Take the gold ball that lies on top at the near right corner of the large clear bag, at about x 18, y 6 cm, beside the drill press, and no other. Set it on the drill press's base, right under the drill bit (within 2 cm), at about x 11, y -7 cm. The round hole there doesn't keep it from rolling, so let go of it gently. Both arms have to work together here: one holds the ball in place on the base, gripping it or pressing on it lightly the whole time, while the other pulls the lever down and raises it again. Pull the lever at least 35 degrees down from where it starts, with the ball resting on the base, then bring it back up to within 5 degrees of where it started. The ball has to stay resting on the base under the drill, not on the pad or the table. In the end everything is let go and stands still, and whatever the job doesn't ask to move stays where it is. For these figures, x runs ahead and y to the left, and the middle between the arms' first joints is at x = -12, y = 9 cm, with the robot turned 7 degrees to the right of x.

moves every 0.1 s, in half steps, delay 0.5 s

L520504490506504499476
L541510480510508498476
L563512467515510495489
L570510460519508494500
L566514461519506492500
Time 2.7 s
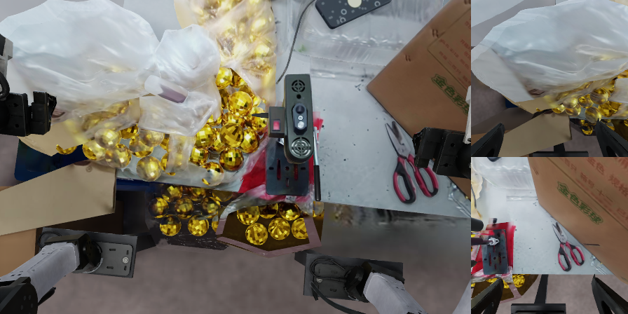C581 R588666283504589546599501489092 L412662302504586550599502488092

L564520461517504493500
L562524463517502493500
L562526465517502493500
L538518476511496496500
L537522479511492496500
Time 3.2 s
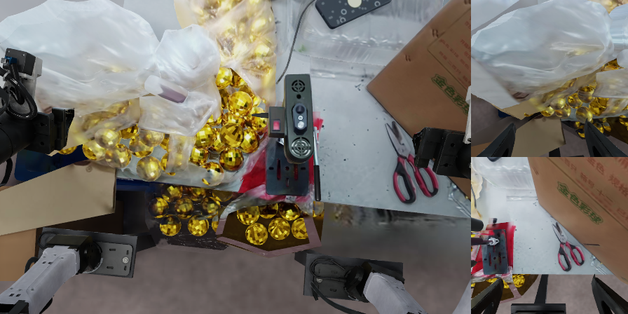C581 R588666283504589546599501489092 L424665297512582557598501478069

L545526481515494495500
L554532473517496495500
L529520484513490495500
L528522488513488495500
L538526488517488495500
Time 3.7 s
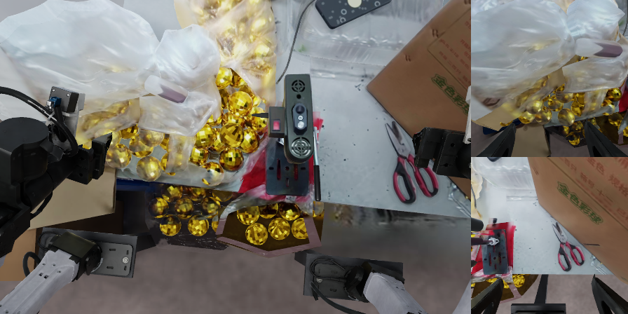C581 R588666283504589546599501489092 L439669289521574563595500469069

L553536481519492494500
L531524490515488495500
L527524495515486495500
L540528496517488493500
L551540490517490495500
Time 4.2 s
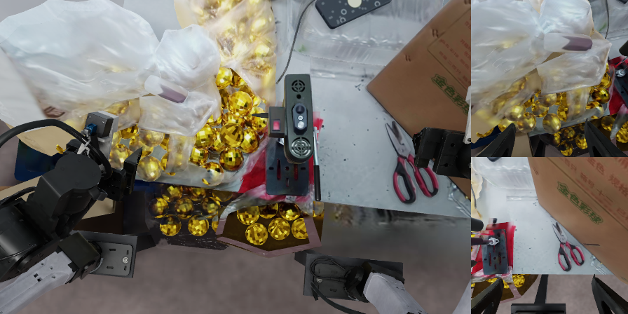C581 R588666283504589546599501489092 L450674284526569568594500465069

L532532496514488497500
L533532500514486497500
L543532502515488495500
L555538497518490497500
L535532499512490500500
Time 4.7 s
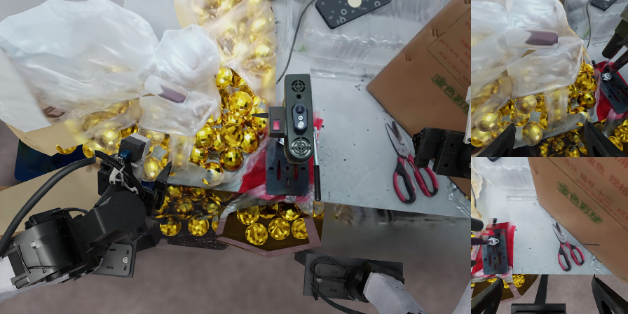C581 R588666283504589546599501489092 L462681279532560573592498462069

L533530504512488500500
L546530507515486495500
L558542507516486497500
L534536506510488500500
L531532512510486500500
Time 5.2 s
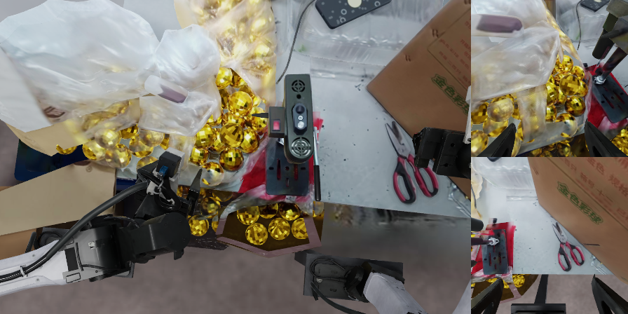C581 R588666283504589546599501489092 L475690277532554578593499463069

L543530520513482495500
L553538522512482500500
L544520518511484496500
L535502524511484492500
L528498527510482490500
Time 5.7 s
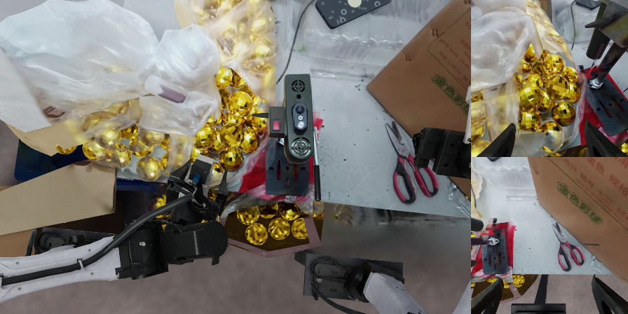C581 R588666283504589546599501489092 L487698277529549582594501466069

L524502530509482492500
L520500529509482492500
L516496527509484492500
L513492526509486492500
L511492524507486493500
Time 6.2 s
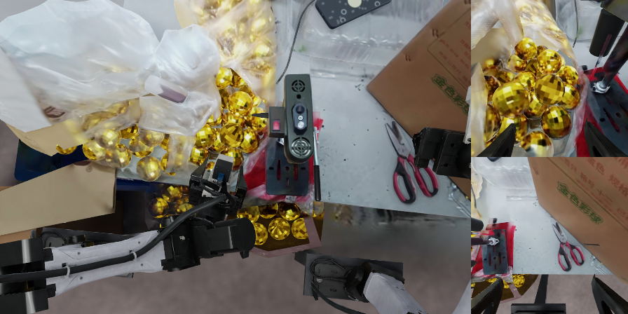C581 R588666283504589546599501489092 L495708281520546586597505475069

L513492524507486493500
L512492522507488493500
L508496521507488495500
L505492517507490495500
L505486515507492495500
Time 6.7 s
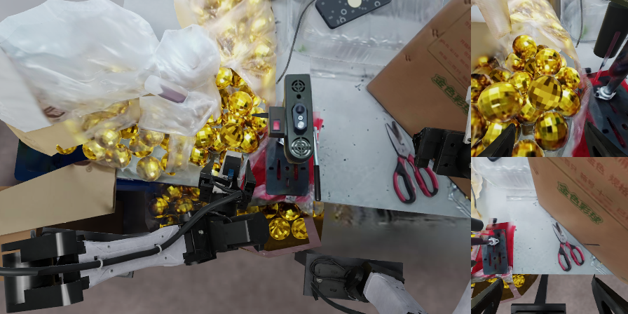C581 R588666283504589546599501489092 L498712284515545588598505481069

L505482513505492495500
L507482513505494495500
L505484513505494495500
L502488512505494497500
L502488512505494497500
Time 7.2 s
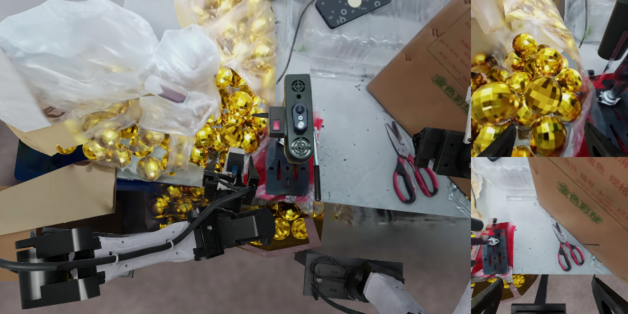C581 R588666283504589546599501489092 L499714286511544589599505485069

L502488510505494497500
L502486510505494497500
L502486512505494497500
L504488509505494497500
L504488509505494497500
L504488509505496497500
L502486510505496497500
L502486510505496497500
L502486510505496497500
L502486510505496497500
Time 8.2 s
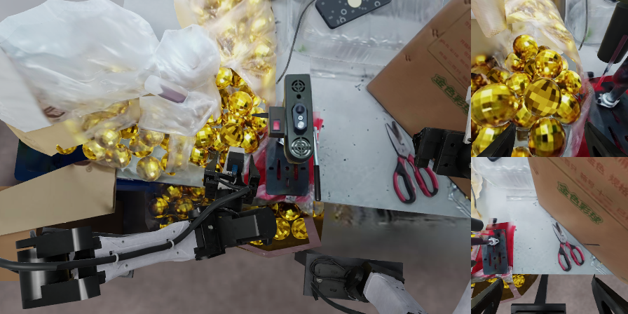C581 R588666283504589546599501489092 L500713286511544589599504486069

L502486510505496497500
L502486510505496497500
L502488510505496497500
L502488510505496497500
L500488510504496499500
L500488510504496499500
L500488510504496499500
L500488510504496499500
L500500529504486499500
L499512545504478501500
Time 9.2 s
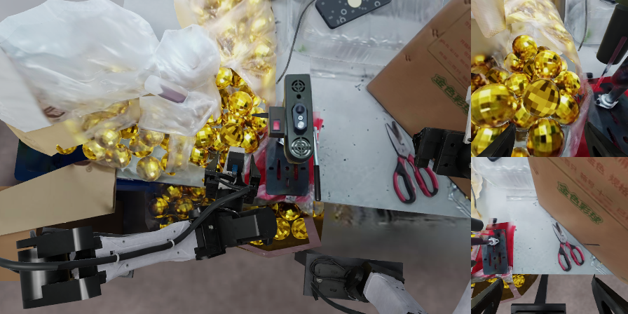C581 R588666283504589546599501489092 L500713286511543589599503486069

L500512543506478499500
L498510539505480497500
L499502537507482495500
L500502541507480496500
L499502535506482499500
L498500531505484497500
L499496527507488495500
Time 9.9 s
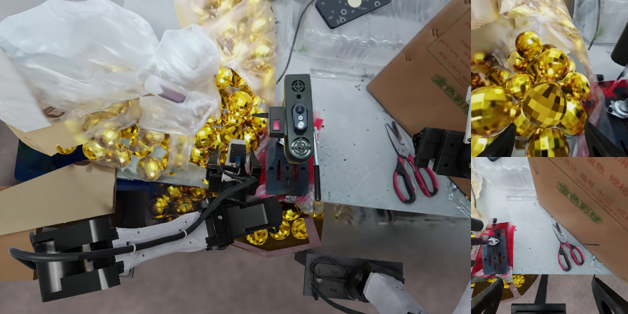C581 R588666283504589546599501489092 L500717290505544590600505492069

L499496527507488496500
L499496527508488498500
L500496529507488496500
L498494523506490499500
L500492518506492499500
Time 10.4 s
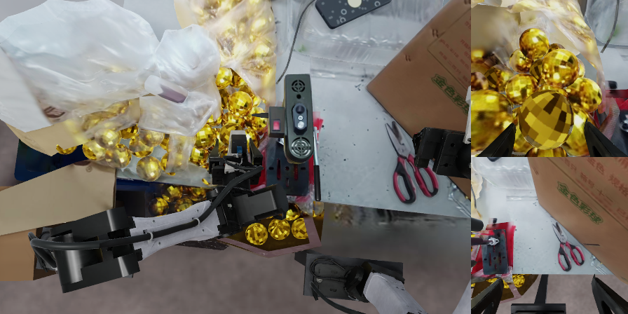C581 R588666283504589546599501489092 L499720296496544590600506501069

L500490512506494499500
L500490512506494499500
L500490512506494499500
L500490512506496499500
L500490510506496499500
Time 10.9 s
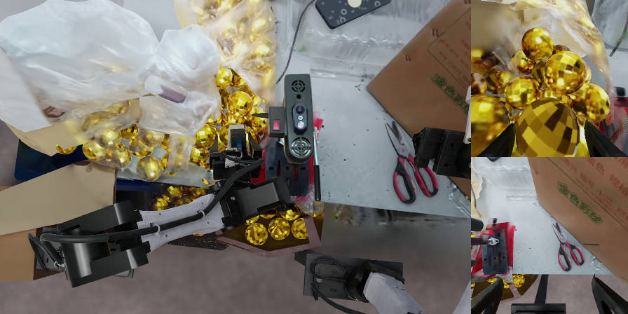C581 R588666283504589546599501489092 L499722299493544590600505506069

L498490511506496499500
L500490510506496499500
L498490511506496499500
L500490510506496499500
L498490511506496499500
L498490511506496499500
L498490511506496499500
L498490511506496499500
L498490511506496499500
L500492508504496501500
L501494506
L503496504
hold
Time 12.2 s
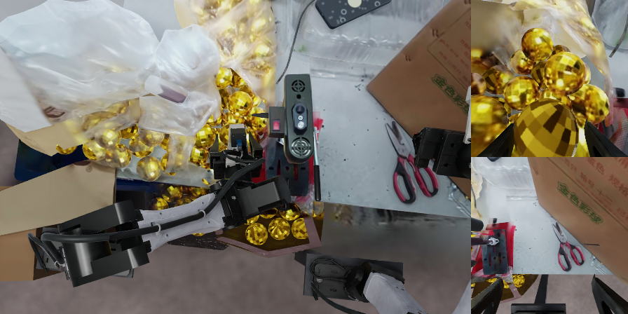C581 R588666283504589546599501489092 L499722299493544590600504506069

hold
hold
L500500502500498502495
L500500502500498500495
L502498502502500498493
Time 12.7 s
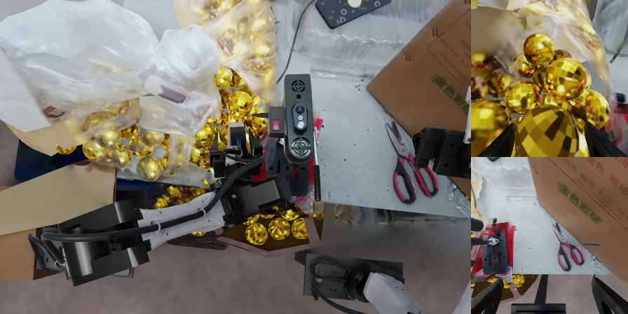C581 R588666283504589546599501489092 L499720300491542590600504508069

L500498502502500498493
L500500500500500500493
L500500500500500500493
L500500500500500500493
L500500500500500500495
L500500500500500500495
L503488493500500500506
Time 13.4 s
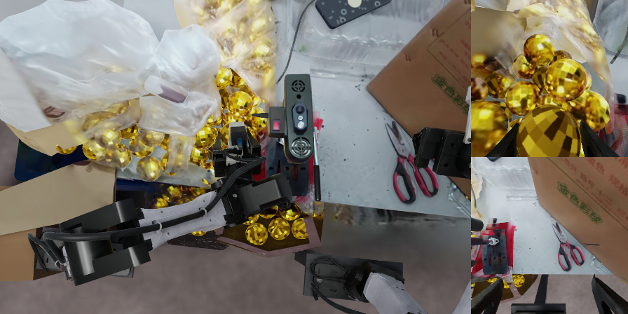C581 R588666283504589546599501489092 L499720300491541591600504508058

L504474489
L517456474503508495500
L531440459506514491500
R484504491496498503495 L543438437510524488500
R470508483495498507495 L546444424512530487500
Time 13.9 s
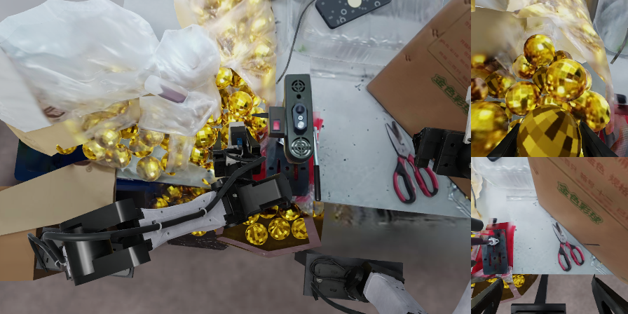C581 R588666283504589546599501489092 L499720300490542590600505508057

R467508480495498507493 L530464435509526494500
R449510471494498509493 L522488437509526502500
R431510461493496514493 L526498434509528502500
R435508462492498512493 L522498437509526504500
R435510462493500514493 L524502438509530504500
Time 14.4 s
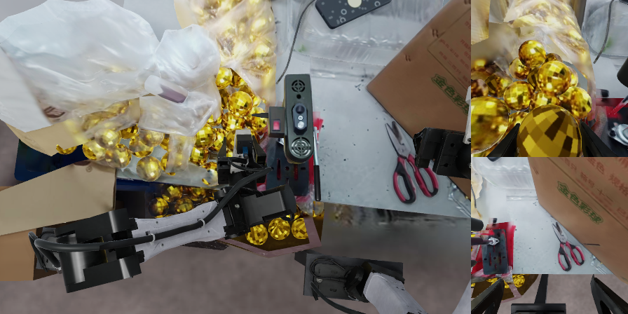C581 R588666282504589545599501489089 L504714294498540592600502501057

R429514461491500514493 L526506444511530502500
R429516459491500514493 L522510445512532508500
R427514459491502514493 L520520455513534512500
R426516457491502516493 L520530466513536514500
R431518461491504514493 L517544472510536520500
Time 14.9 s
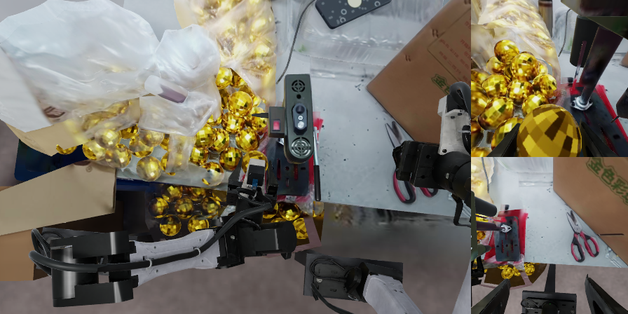C581 R577669277497592540599507493076 L512714282516533593599497483057

R430518463491504514493 L518556478511540526500
R428518465490506512493 L521554484510544520500
R435518470492506512493 L522550489510542520500
R458510482497510507493 L515544491507534523500
R467508488499510504493 L516538497506530519500
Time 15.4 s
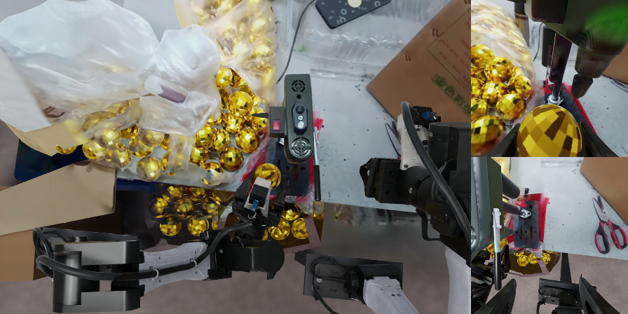C581 R562672270487593534599515497063 L519713275535522591594490467057

R470508492501508504493 L518528498504528511500
R470510492501506504493 L516530501504528509500
R474508493500506502493 L514530497502526510500
R480504494502506502494 L513526493502524510500
R485504497502506502500 L513522491502522508500
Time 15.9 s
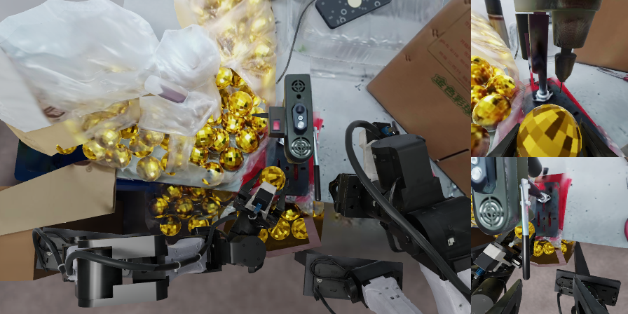C581 R548676264481594527598521498050 L522719275550518585587496450057

R485504497 L509520492501520506500
R485502497 L509522492501520506500
R485502497 L507522493501518506500
R489504498 L506520491502518508500
R494502499 L504516489499514506500
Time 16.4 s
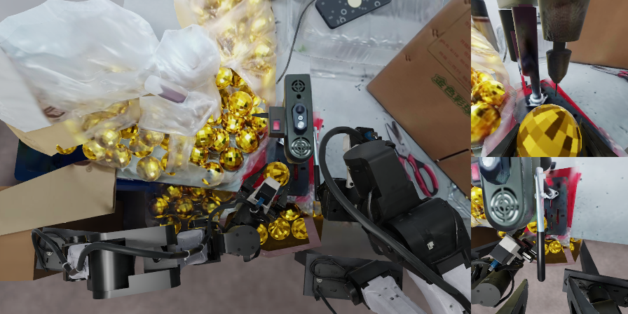C581 R542678263479594526597522496039 L525721277557516581582498442057

L502514487499512506500
L502512487499512504500
L500512488499510504500
L500512488499510504500
L500512488499510504500
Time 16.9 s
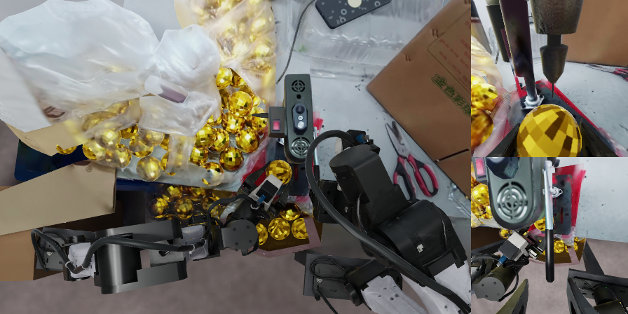C581 R539679262479594526597523496038 L527722278561515578579499438057

L498512488499510504500
L498512488499510504500
L498512488499508504500
L498512488499508504500
L498512488499508504500
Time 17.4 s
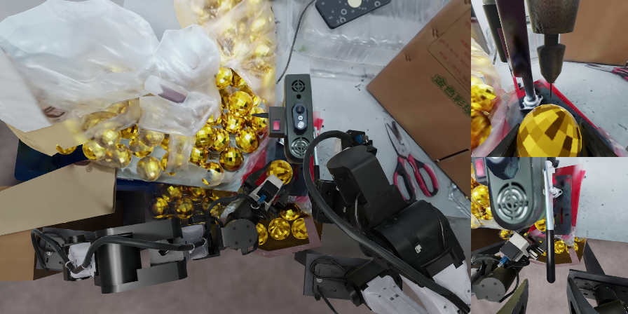C581 R539679262480594527597523495038 L527723278562515577578500437057

L498512488499508504500
L498512488499508504500
L500512488499510504500
L500512488499510504500
L500510488499508504500
L498512488499508504500
L498510488499508504500
L498512488499508504500
L498512488499508504500
L500512488499510504500
L500512488499510504500
L498512488499508504500
L498512488499508504500
L498512488499508504500
R502502502498496500500 L502514491499508504500
R505502503 L507516495499508504500
R505502503498492500500 L512518498499508504500
R503502504498494500500 L512512498500508502500
R501506504 L518506498500510500500
R499512504 L520502500500510500500
R497516505 L523500502500510498500
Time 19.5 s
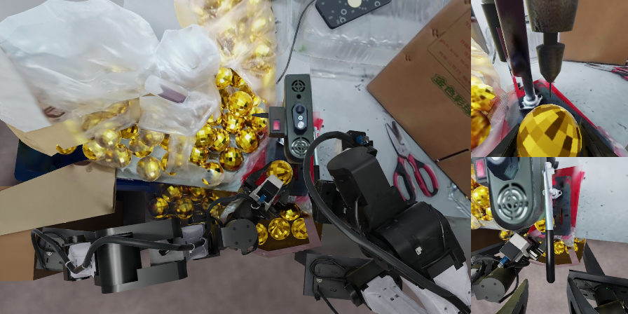C581 R539679262480594528597522495038 L527723278562516577578500437057

R497516505 L523500502500510498500
R497516505 L523504502500510500500
R497514505 L520504500500510500500
R497516505 L520504500500510500500
R497516505 L520504498500510500500
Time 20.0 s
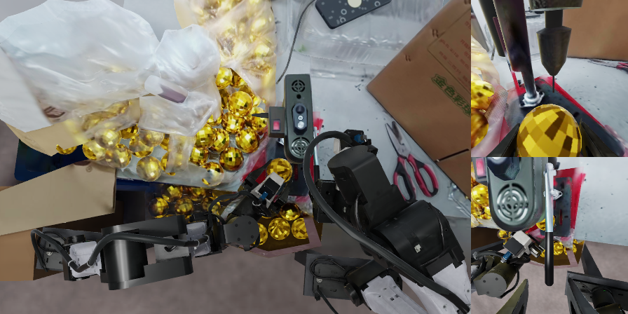C581 R539680262480594528598522498038 L527725280562517577578501437057

R498512502 L520504496500510500500
R498512502 L518504497500510500500
R496512503 L518504497500510500500
R496512503 L518504497500510500500
R498510502 L517504495500510500500
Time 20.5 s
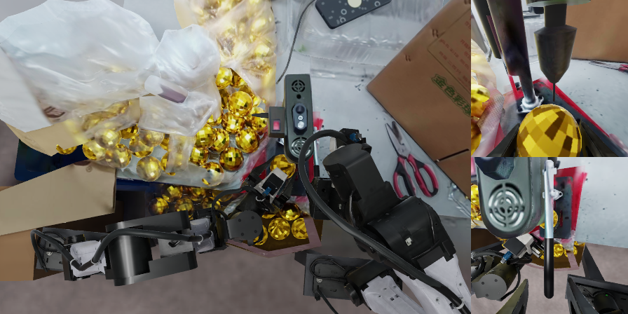C581 R538683264480594527598521498038 L529726282562516577578501437057

R498506500 L515506493500510500500
L513506491500508500500
L510508490500508500500
L510510490498508500500
L510514490498510500500
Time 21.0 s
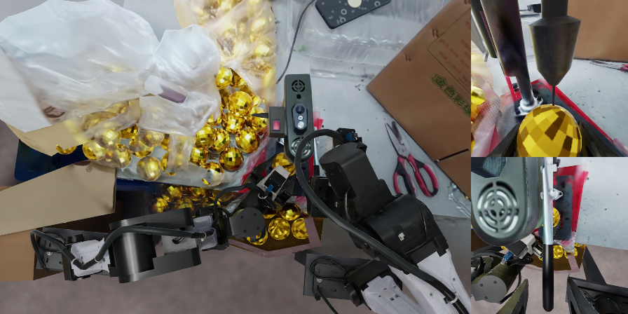C581 R538686264480594527598521498038 L531727284562516577578501437057

L510516490498510500500
L508518490498508502500
L508522490498508502500
L506524489499508504500
R500500500 L500500500500500500500
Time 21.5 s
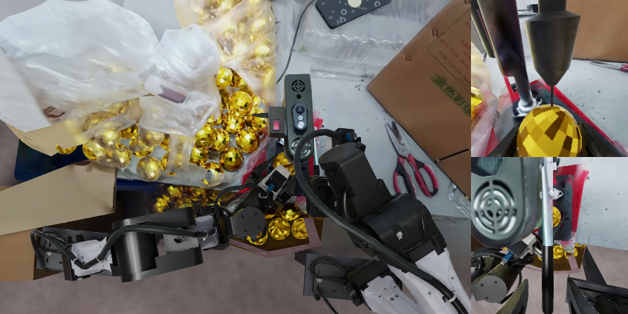C581 R538687264480594527598521498038 L531728284562516577578501437057

hold
hold
hold
L504502497
R500500500500500500495 L504502497
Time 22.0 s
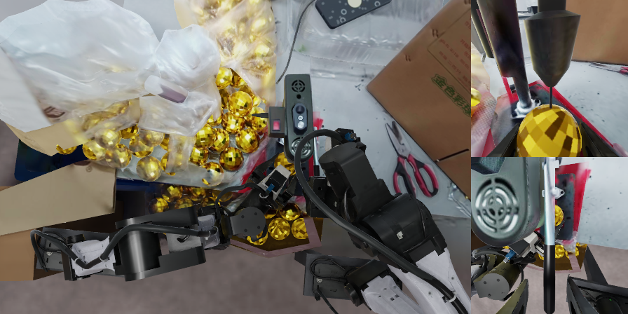C581 R537687264479594526597522498038 L532728284562514577578499437057

R502500500502500500495 L504502497
R502500500500500500493 L502502498
R502500500500500500493 L504502497
R500500502500500500493 L502502498
R500500502500500500493 L502502498
R502500500500500500493 L504502497
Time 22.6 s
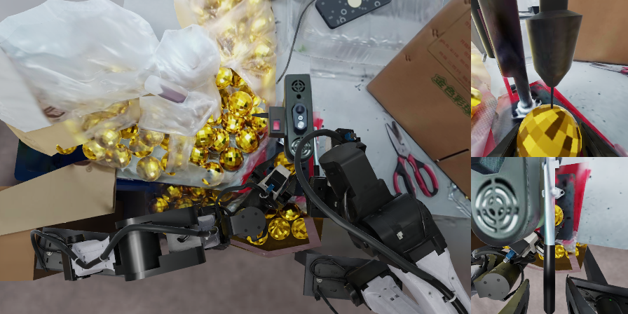C581 R537687264479594526597522498035 L532728284562514577578499438057

R502500500500500500493 L502502498
R502500500500500500493 L504502497
R500500502500500500493 L504502497
R500500502500500500493 L502502498
R500500500500498500495 L502502498
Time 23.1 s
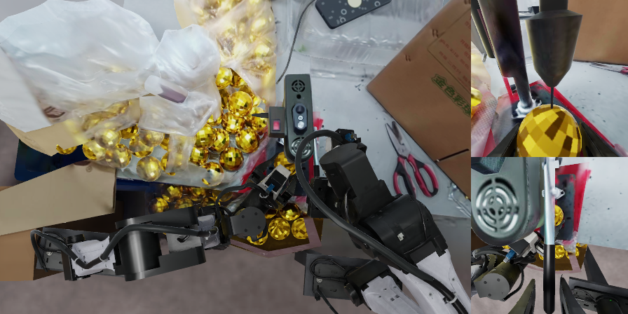C581 R537687264479594527597523498022 L532728284562514577578499438057

R498500500500498500495 L502502498
R498500500500498500495 L502504498
R498500500500498500495 L502502498
R498508502508498500506 L504502497
R498516502518498498500 L502502498
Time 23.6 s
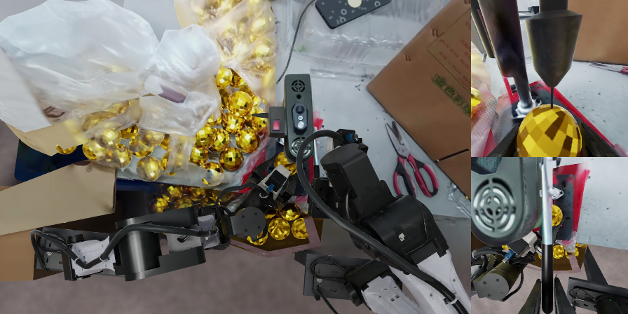C581 R538687264479594527597523498012 L532728284562514577578499438057

R499530504530498498500 L502502498
R502538508538500497500 L502502498
R502542512544500495500 L504502497
R503544514546502493500 L502504498
R503544518546504493500 L502502498
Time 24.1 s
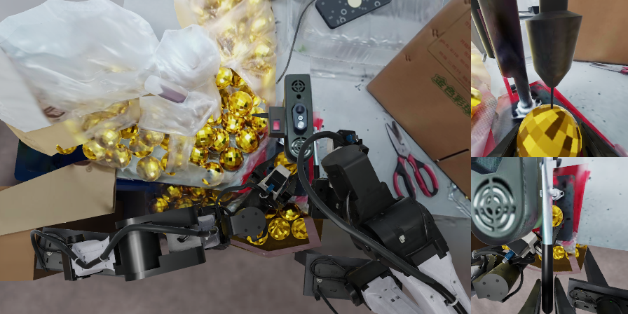C581 R538688264478593529597524498012 L532728284562514577578499438057

R506538519544504493500 L502502498
R505524515531504494500 L502502498
R505518515527504495500 L504502497
R503516514526502495500 L504502497
R503516514524502495500 L502502498
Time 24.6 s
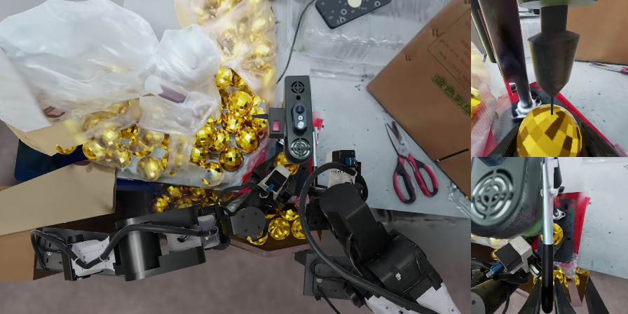C581 R538696266476580556597523508012 L532728284562514577578499438057

R503512514521502494500 L502502498
R503512514519502494500 L502502498
R503510514521502494500 L502502498
R504510511522502496500 L501502496
R504506509515502495500 L501502496
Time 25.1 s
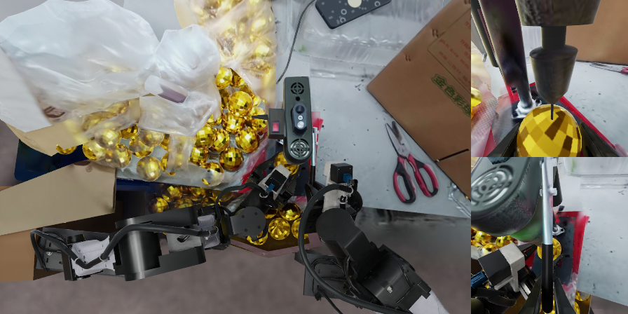C581 R538701268476565572597521513012 L532728284562514577578499438057

R503500505509502496500 L501502496
R503496504505504495500 L501502496
R503496504505504495500 L501502496
R503496504505504495500 L502502498
R503496504 L502502498
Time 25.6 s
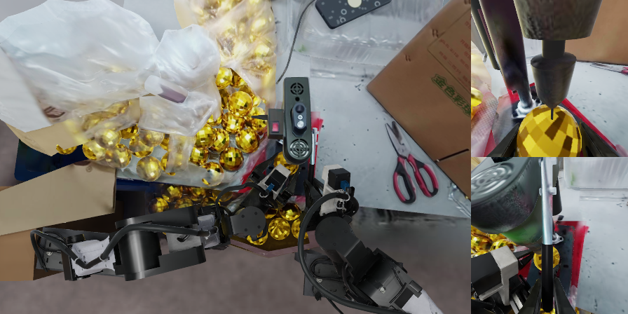C581 R538705270476555580597519516012 L532728285562514577578499438057

R503496504 L502502498
R503496504 L501502496
R503496504 L501502496
R503496504 L502502498
R503496504 L502502498
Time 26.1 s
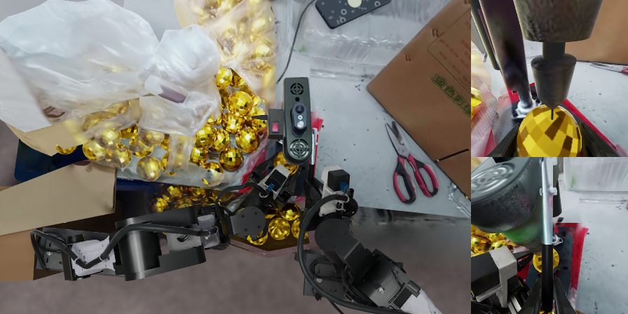C581 R538705270477554581597518516012 L532728285562514577578500438057

R503496504 L502502498
R503496504 L501502496
R503496504 L501502496
R503496504 L502502498
R503496504 L502502498
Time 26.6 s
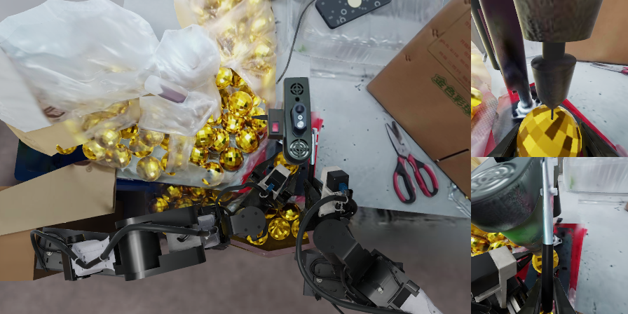C581 R538705271478554582597516516012 L532728285562514577578500438057

R503496504 L501502496
R503496504 L501502496
R503496504 L502502498
R503496504 L502502498
R503496504 L501502496
R500496502 L502502498
R500496502 L502502498
R502496502
R502496502 L502502498
R502496502
R498486498488502502500
R495478493478502502500
R491464485464500503500
R490454482455500509500
R490446482451500512500
R488444482452502514500
R487442484452502514500
R487440484452504516500
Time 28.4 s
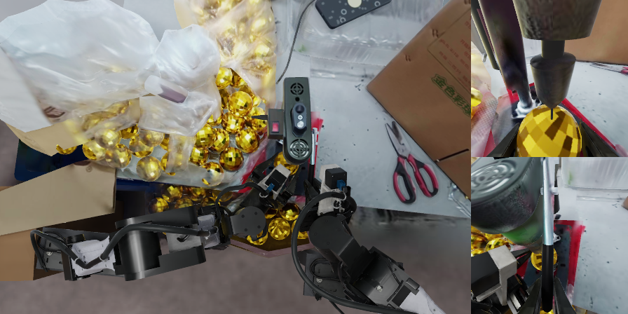C581 R538704270481560578598514514012 L532728284562514577578499438057

R487438488452504516500
R486438491452504516500
R486446493458504516500
R485450497467504517500
R487464498481504516500
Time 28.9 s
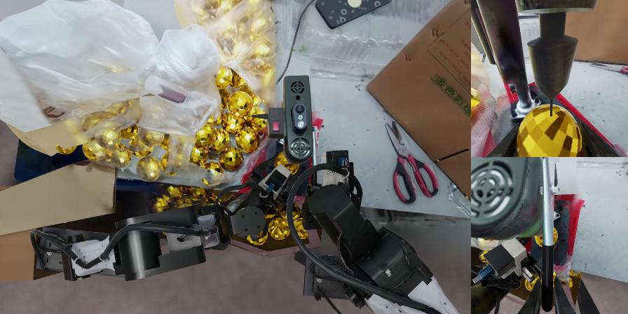C581 R538696266483584552599515507012 L532728284562515577578499437057

R485472499491504516500
R487478498497504515500
R488480500499504515500
R488480500499504515500
R487480498499504515500
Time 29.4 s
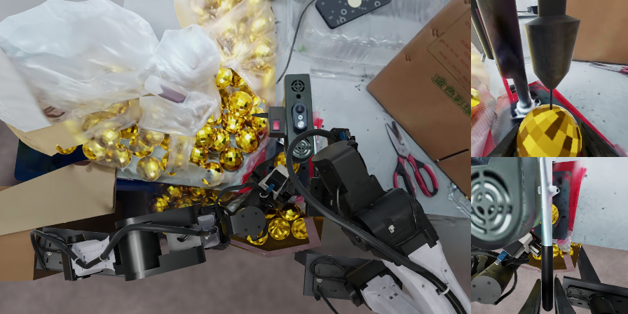C581 R538688264484596523599516499012 L532728284562515577578499437057

R487480498499504515500
R487480498499504515500
R487480498499504515500
R487480498499504515500
R488480500499504515500
R488480500500504512500
R490482500502504510500
R490484500502504508500
R490484500502504508500
R490484500502504508500
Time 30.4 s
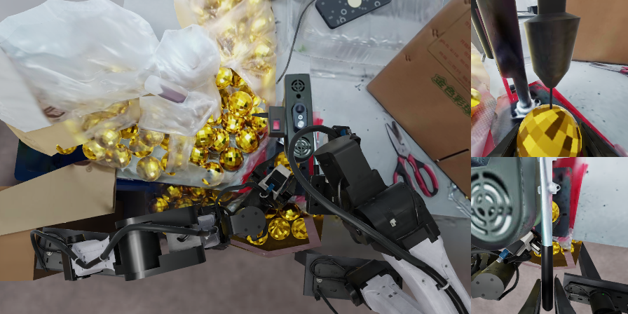C581 R538688264483596521598517499012 L532728284562515577578499437057

R490484500502504508500
R490484500502504508500
R490486500502502508500
R492490502502502508500
R494492501
R494494501
R494494501
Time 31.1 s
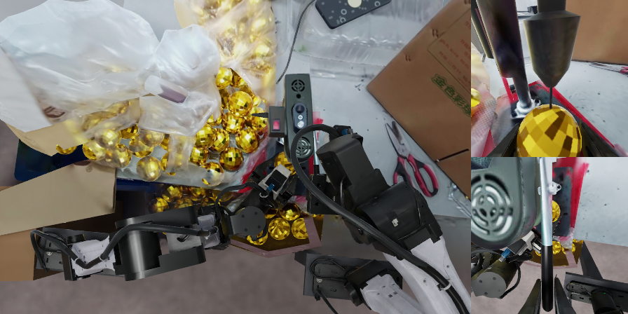C581 R538687264482596521598519498012 L532728284562515577578499437057

R494494501501498504526 L500500498500500500514
R494494501501498504526
R501502494498496500514 L498496500
R506514487493496497500 L498490502502498498493
R507508486493496497500 L498486502502498498504
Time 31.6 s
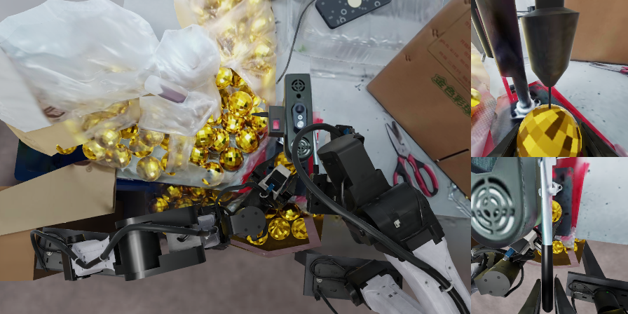C581 R537686264481596521598520496012 L532728284562515577578499437057

R509502486495496495500 L499482504501498496505
R515492481493496495500 L496472503501498496511
R518486476493496493500 L496462499501498496507
R526484478493496493500 L489448488503496493500
R533486479493496493500 L484436481502496491500
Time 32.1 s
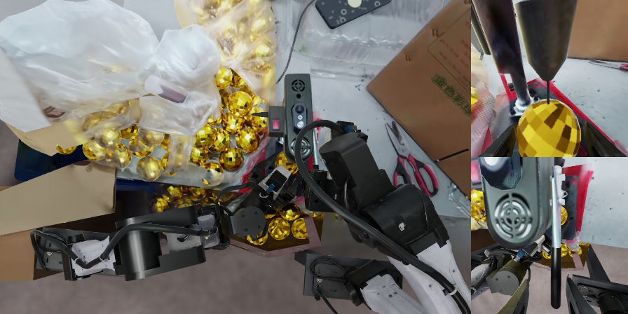C581 R536683266477594524597524496037 L532729284563516576577500437068

R541496480491494494500 L477424466504496487500
R541502480493492493500 L472418463503496485500
R535508479493490493500 L471426469504492487500
R528510478493488495500 L473434477504490487500
R524514479493488495500 L474440483501490485500
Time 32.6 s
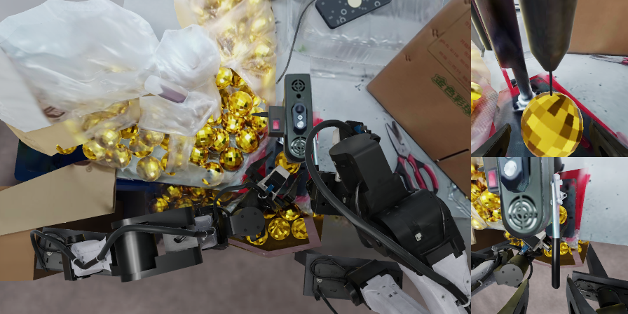C581 R538677265477594526597525495037 L530729283563519576577503436079

R522516479493488495500 L475444487501490485500
R520516478493488495500 L480446492501490485500
R518518478491488496500 L484448493501492485500
R516520477491488496500 L484450493502492487500
R514520477491490496500 L484452493502492487500
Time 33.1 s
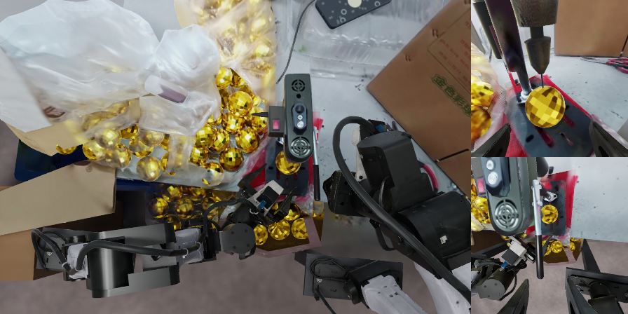C581 R544674264478594526597525492037 L525723274564519574575504434079

R514520477491490496500 L486450493501492485500
R514522477489490496500 L487454494501492485500
R512522477489490494500 L490456500501492485500
R508522478489490494500 L493460504502490487500
R506522478489490496500 L495460505502492487500
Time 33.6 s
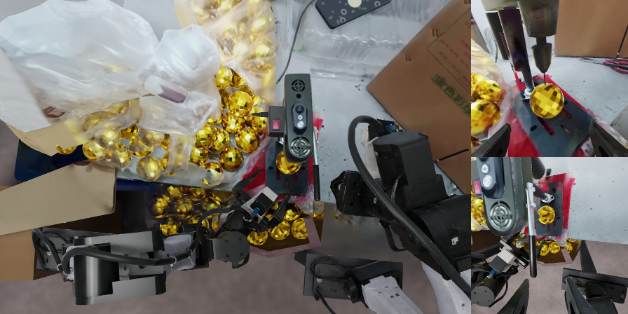C581 R547673265478594527597525494037 L522720271564519574575504434079

R506522478489492496500 L495460505501492485500
R504522479489492496500 L496458503501492485500
R504522479489492496500 L497460505501492485500
R504522479489492496500 L497460505501492485500
R504522479489492496500 L497460505501492485500
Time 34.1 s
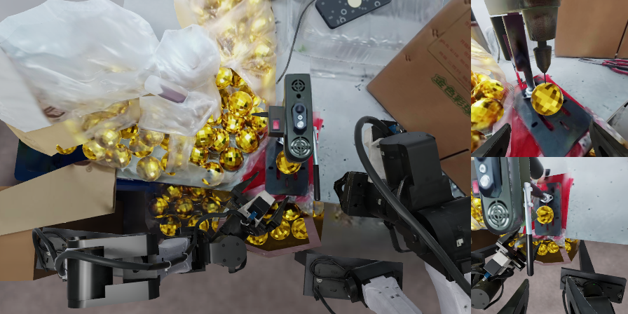C581 R548673264477594527597525494037 L521719270564518575575504434079

R504522479489492496500 L497460505501492485500
R506522478489492496500 L497460505501494485500
R505520483491494496500 L497460505501494485500
R504518487493496497500 L496460503501494485500
R504516489493496497500 L497460505501494485500
R502516489493496497500 L497460505501494485500
R502516489493498497500 L497460505501494485500
R502516489493498497500 L498460502501494485500
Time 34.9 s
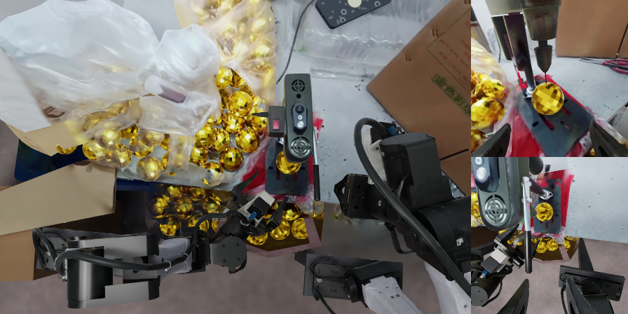C581 R549674263477594525597524496037 L521719270563518575576504435079

R502516489493498497500 L496460503501494485500
R502516489493498497500 L498464502500494488500
R502516489493498497500 L498470502500494490500
R502516489493498497500 L498472502500494490500
R502510491 L498474502500494490500
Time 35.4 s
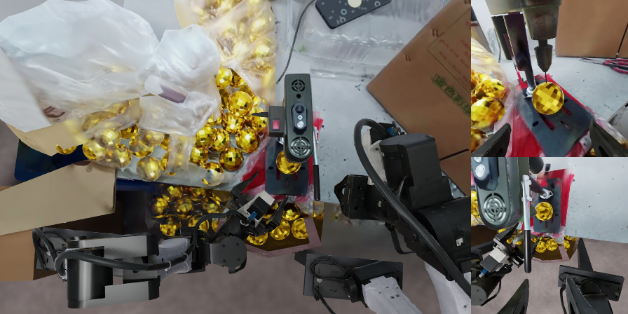C581 R549674263477594524597524496037 L521719270563519575576504435079

R501506496 L498474502500494492500
R502504498 L498474502500496492500
L500474502500496492500
L500474502500496490500
L500474502500496490500
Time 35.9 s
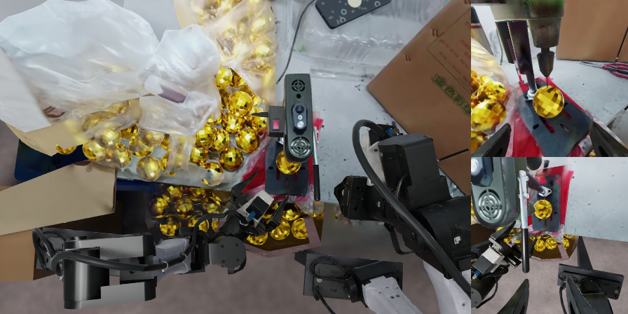C581 R549675262478595522597524496037 L521717270563517576576503436079

L500474502500496492500
L500474502500496492500
L500474502500496492500
L500474502500496490500
L500474502500496490500
L500474502500496492500
L500474502500496492500
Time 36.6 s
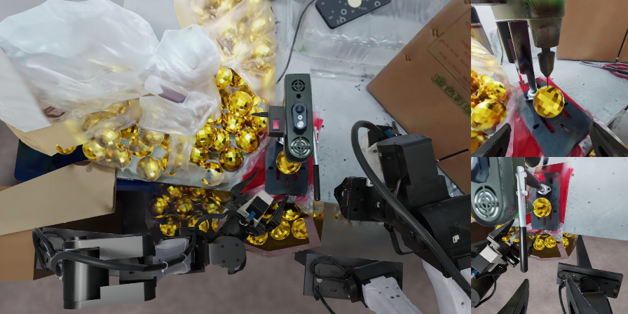C581 R549676262478595522597523496037 L521717270563517576577503436079

L500474502502496489500
L500474502502496489500
L500476502500496492500
L498478502501496494500
L498478502501496494500
L498478502500496492500
L498476502500496492500
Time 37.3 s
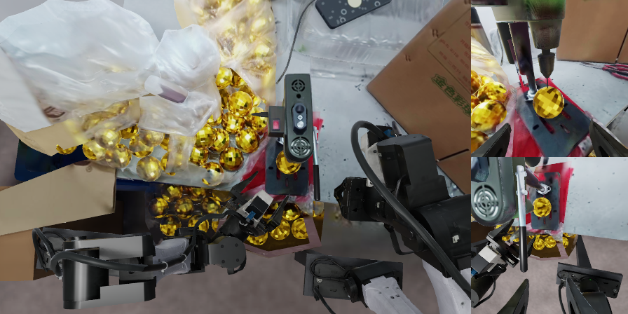C581 R549676262478595521597523497037 L521717270563517576577502436079

done
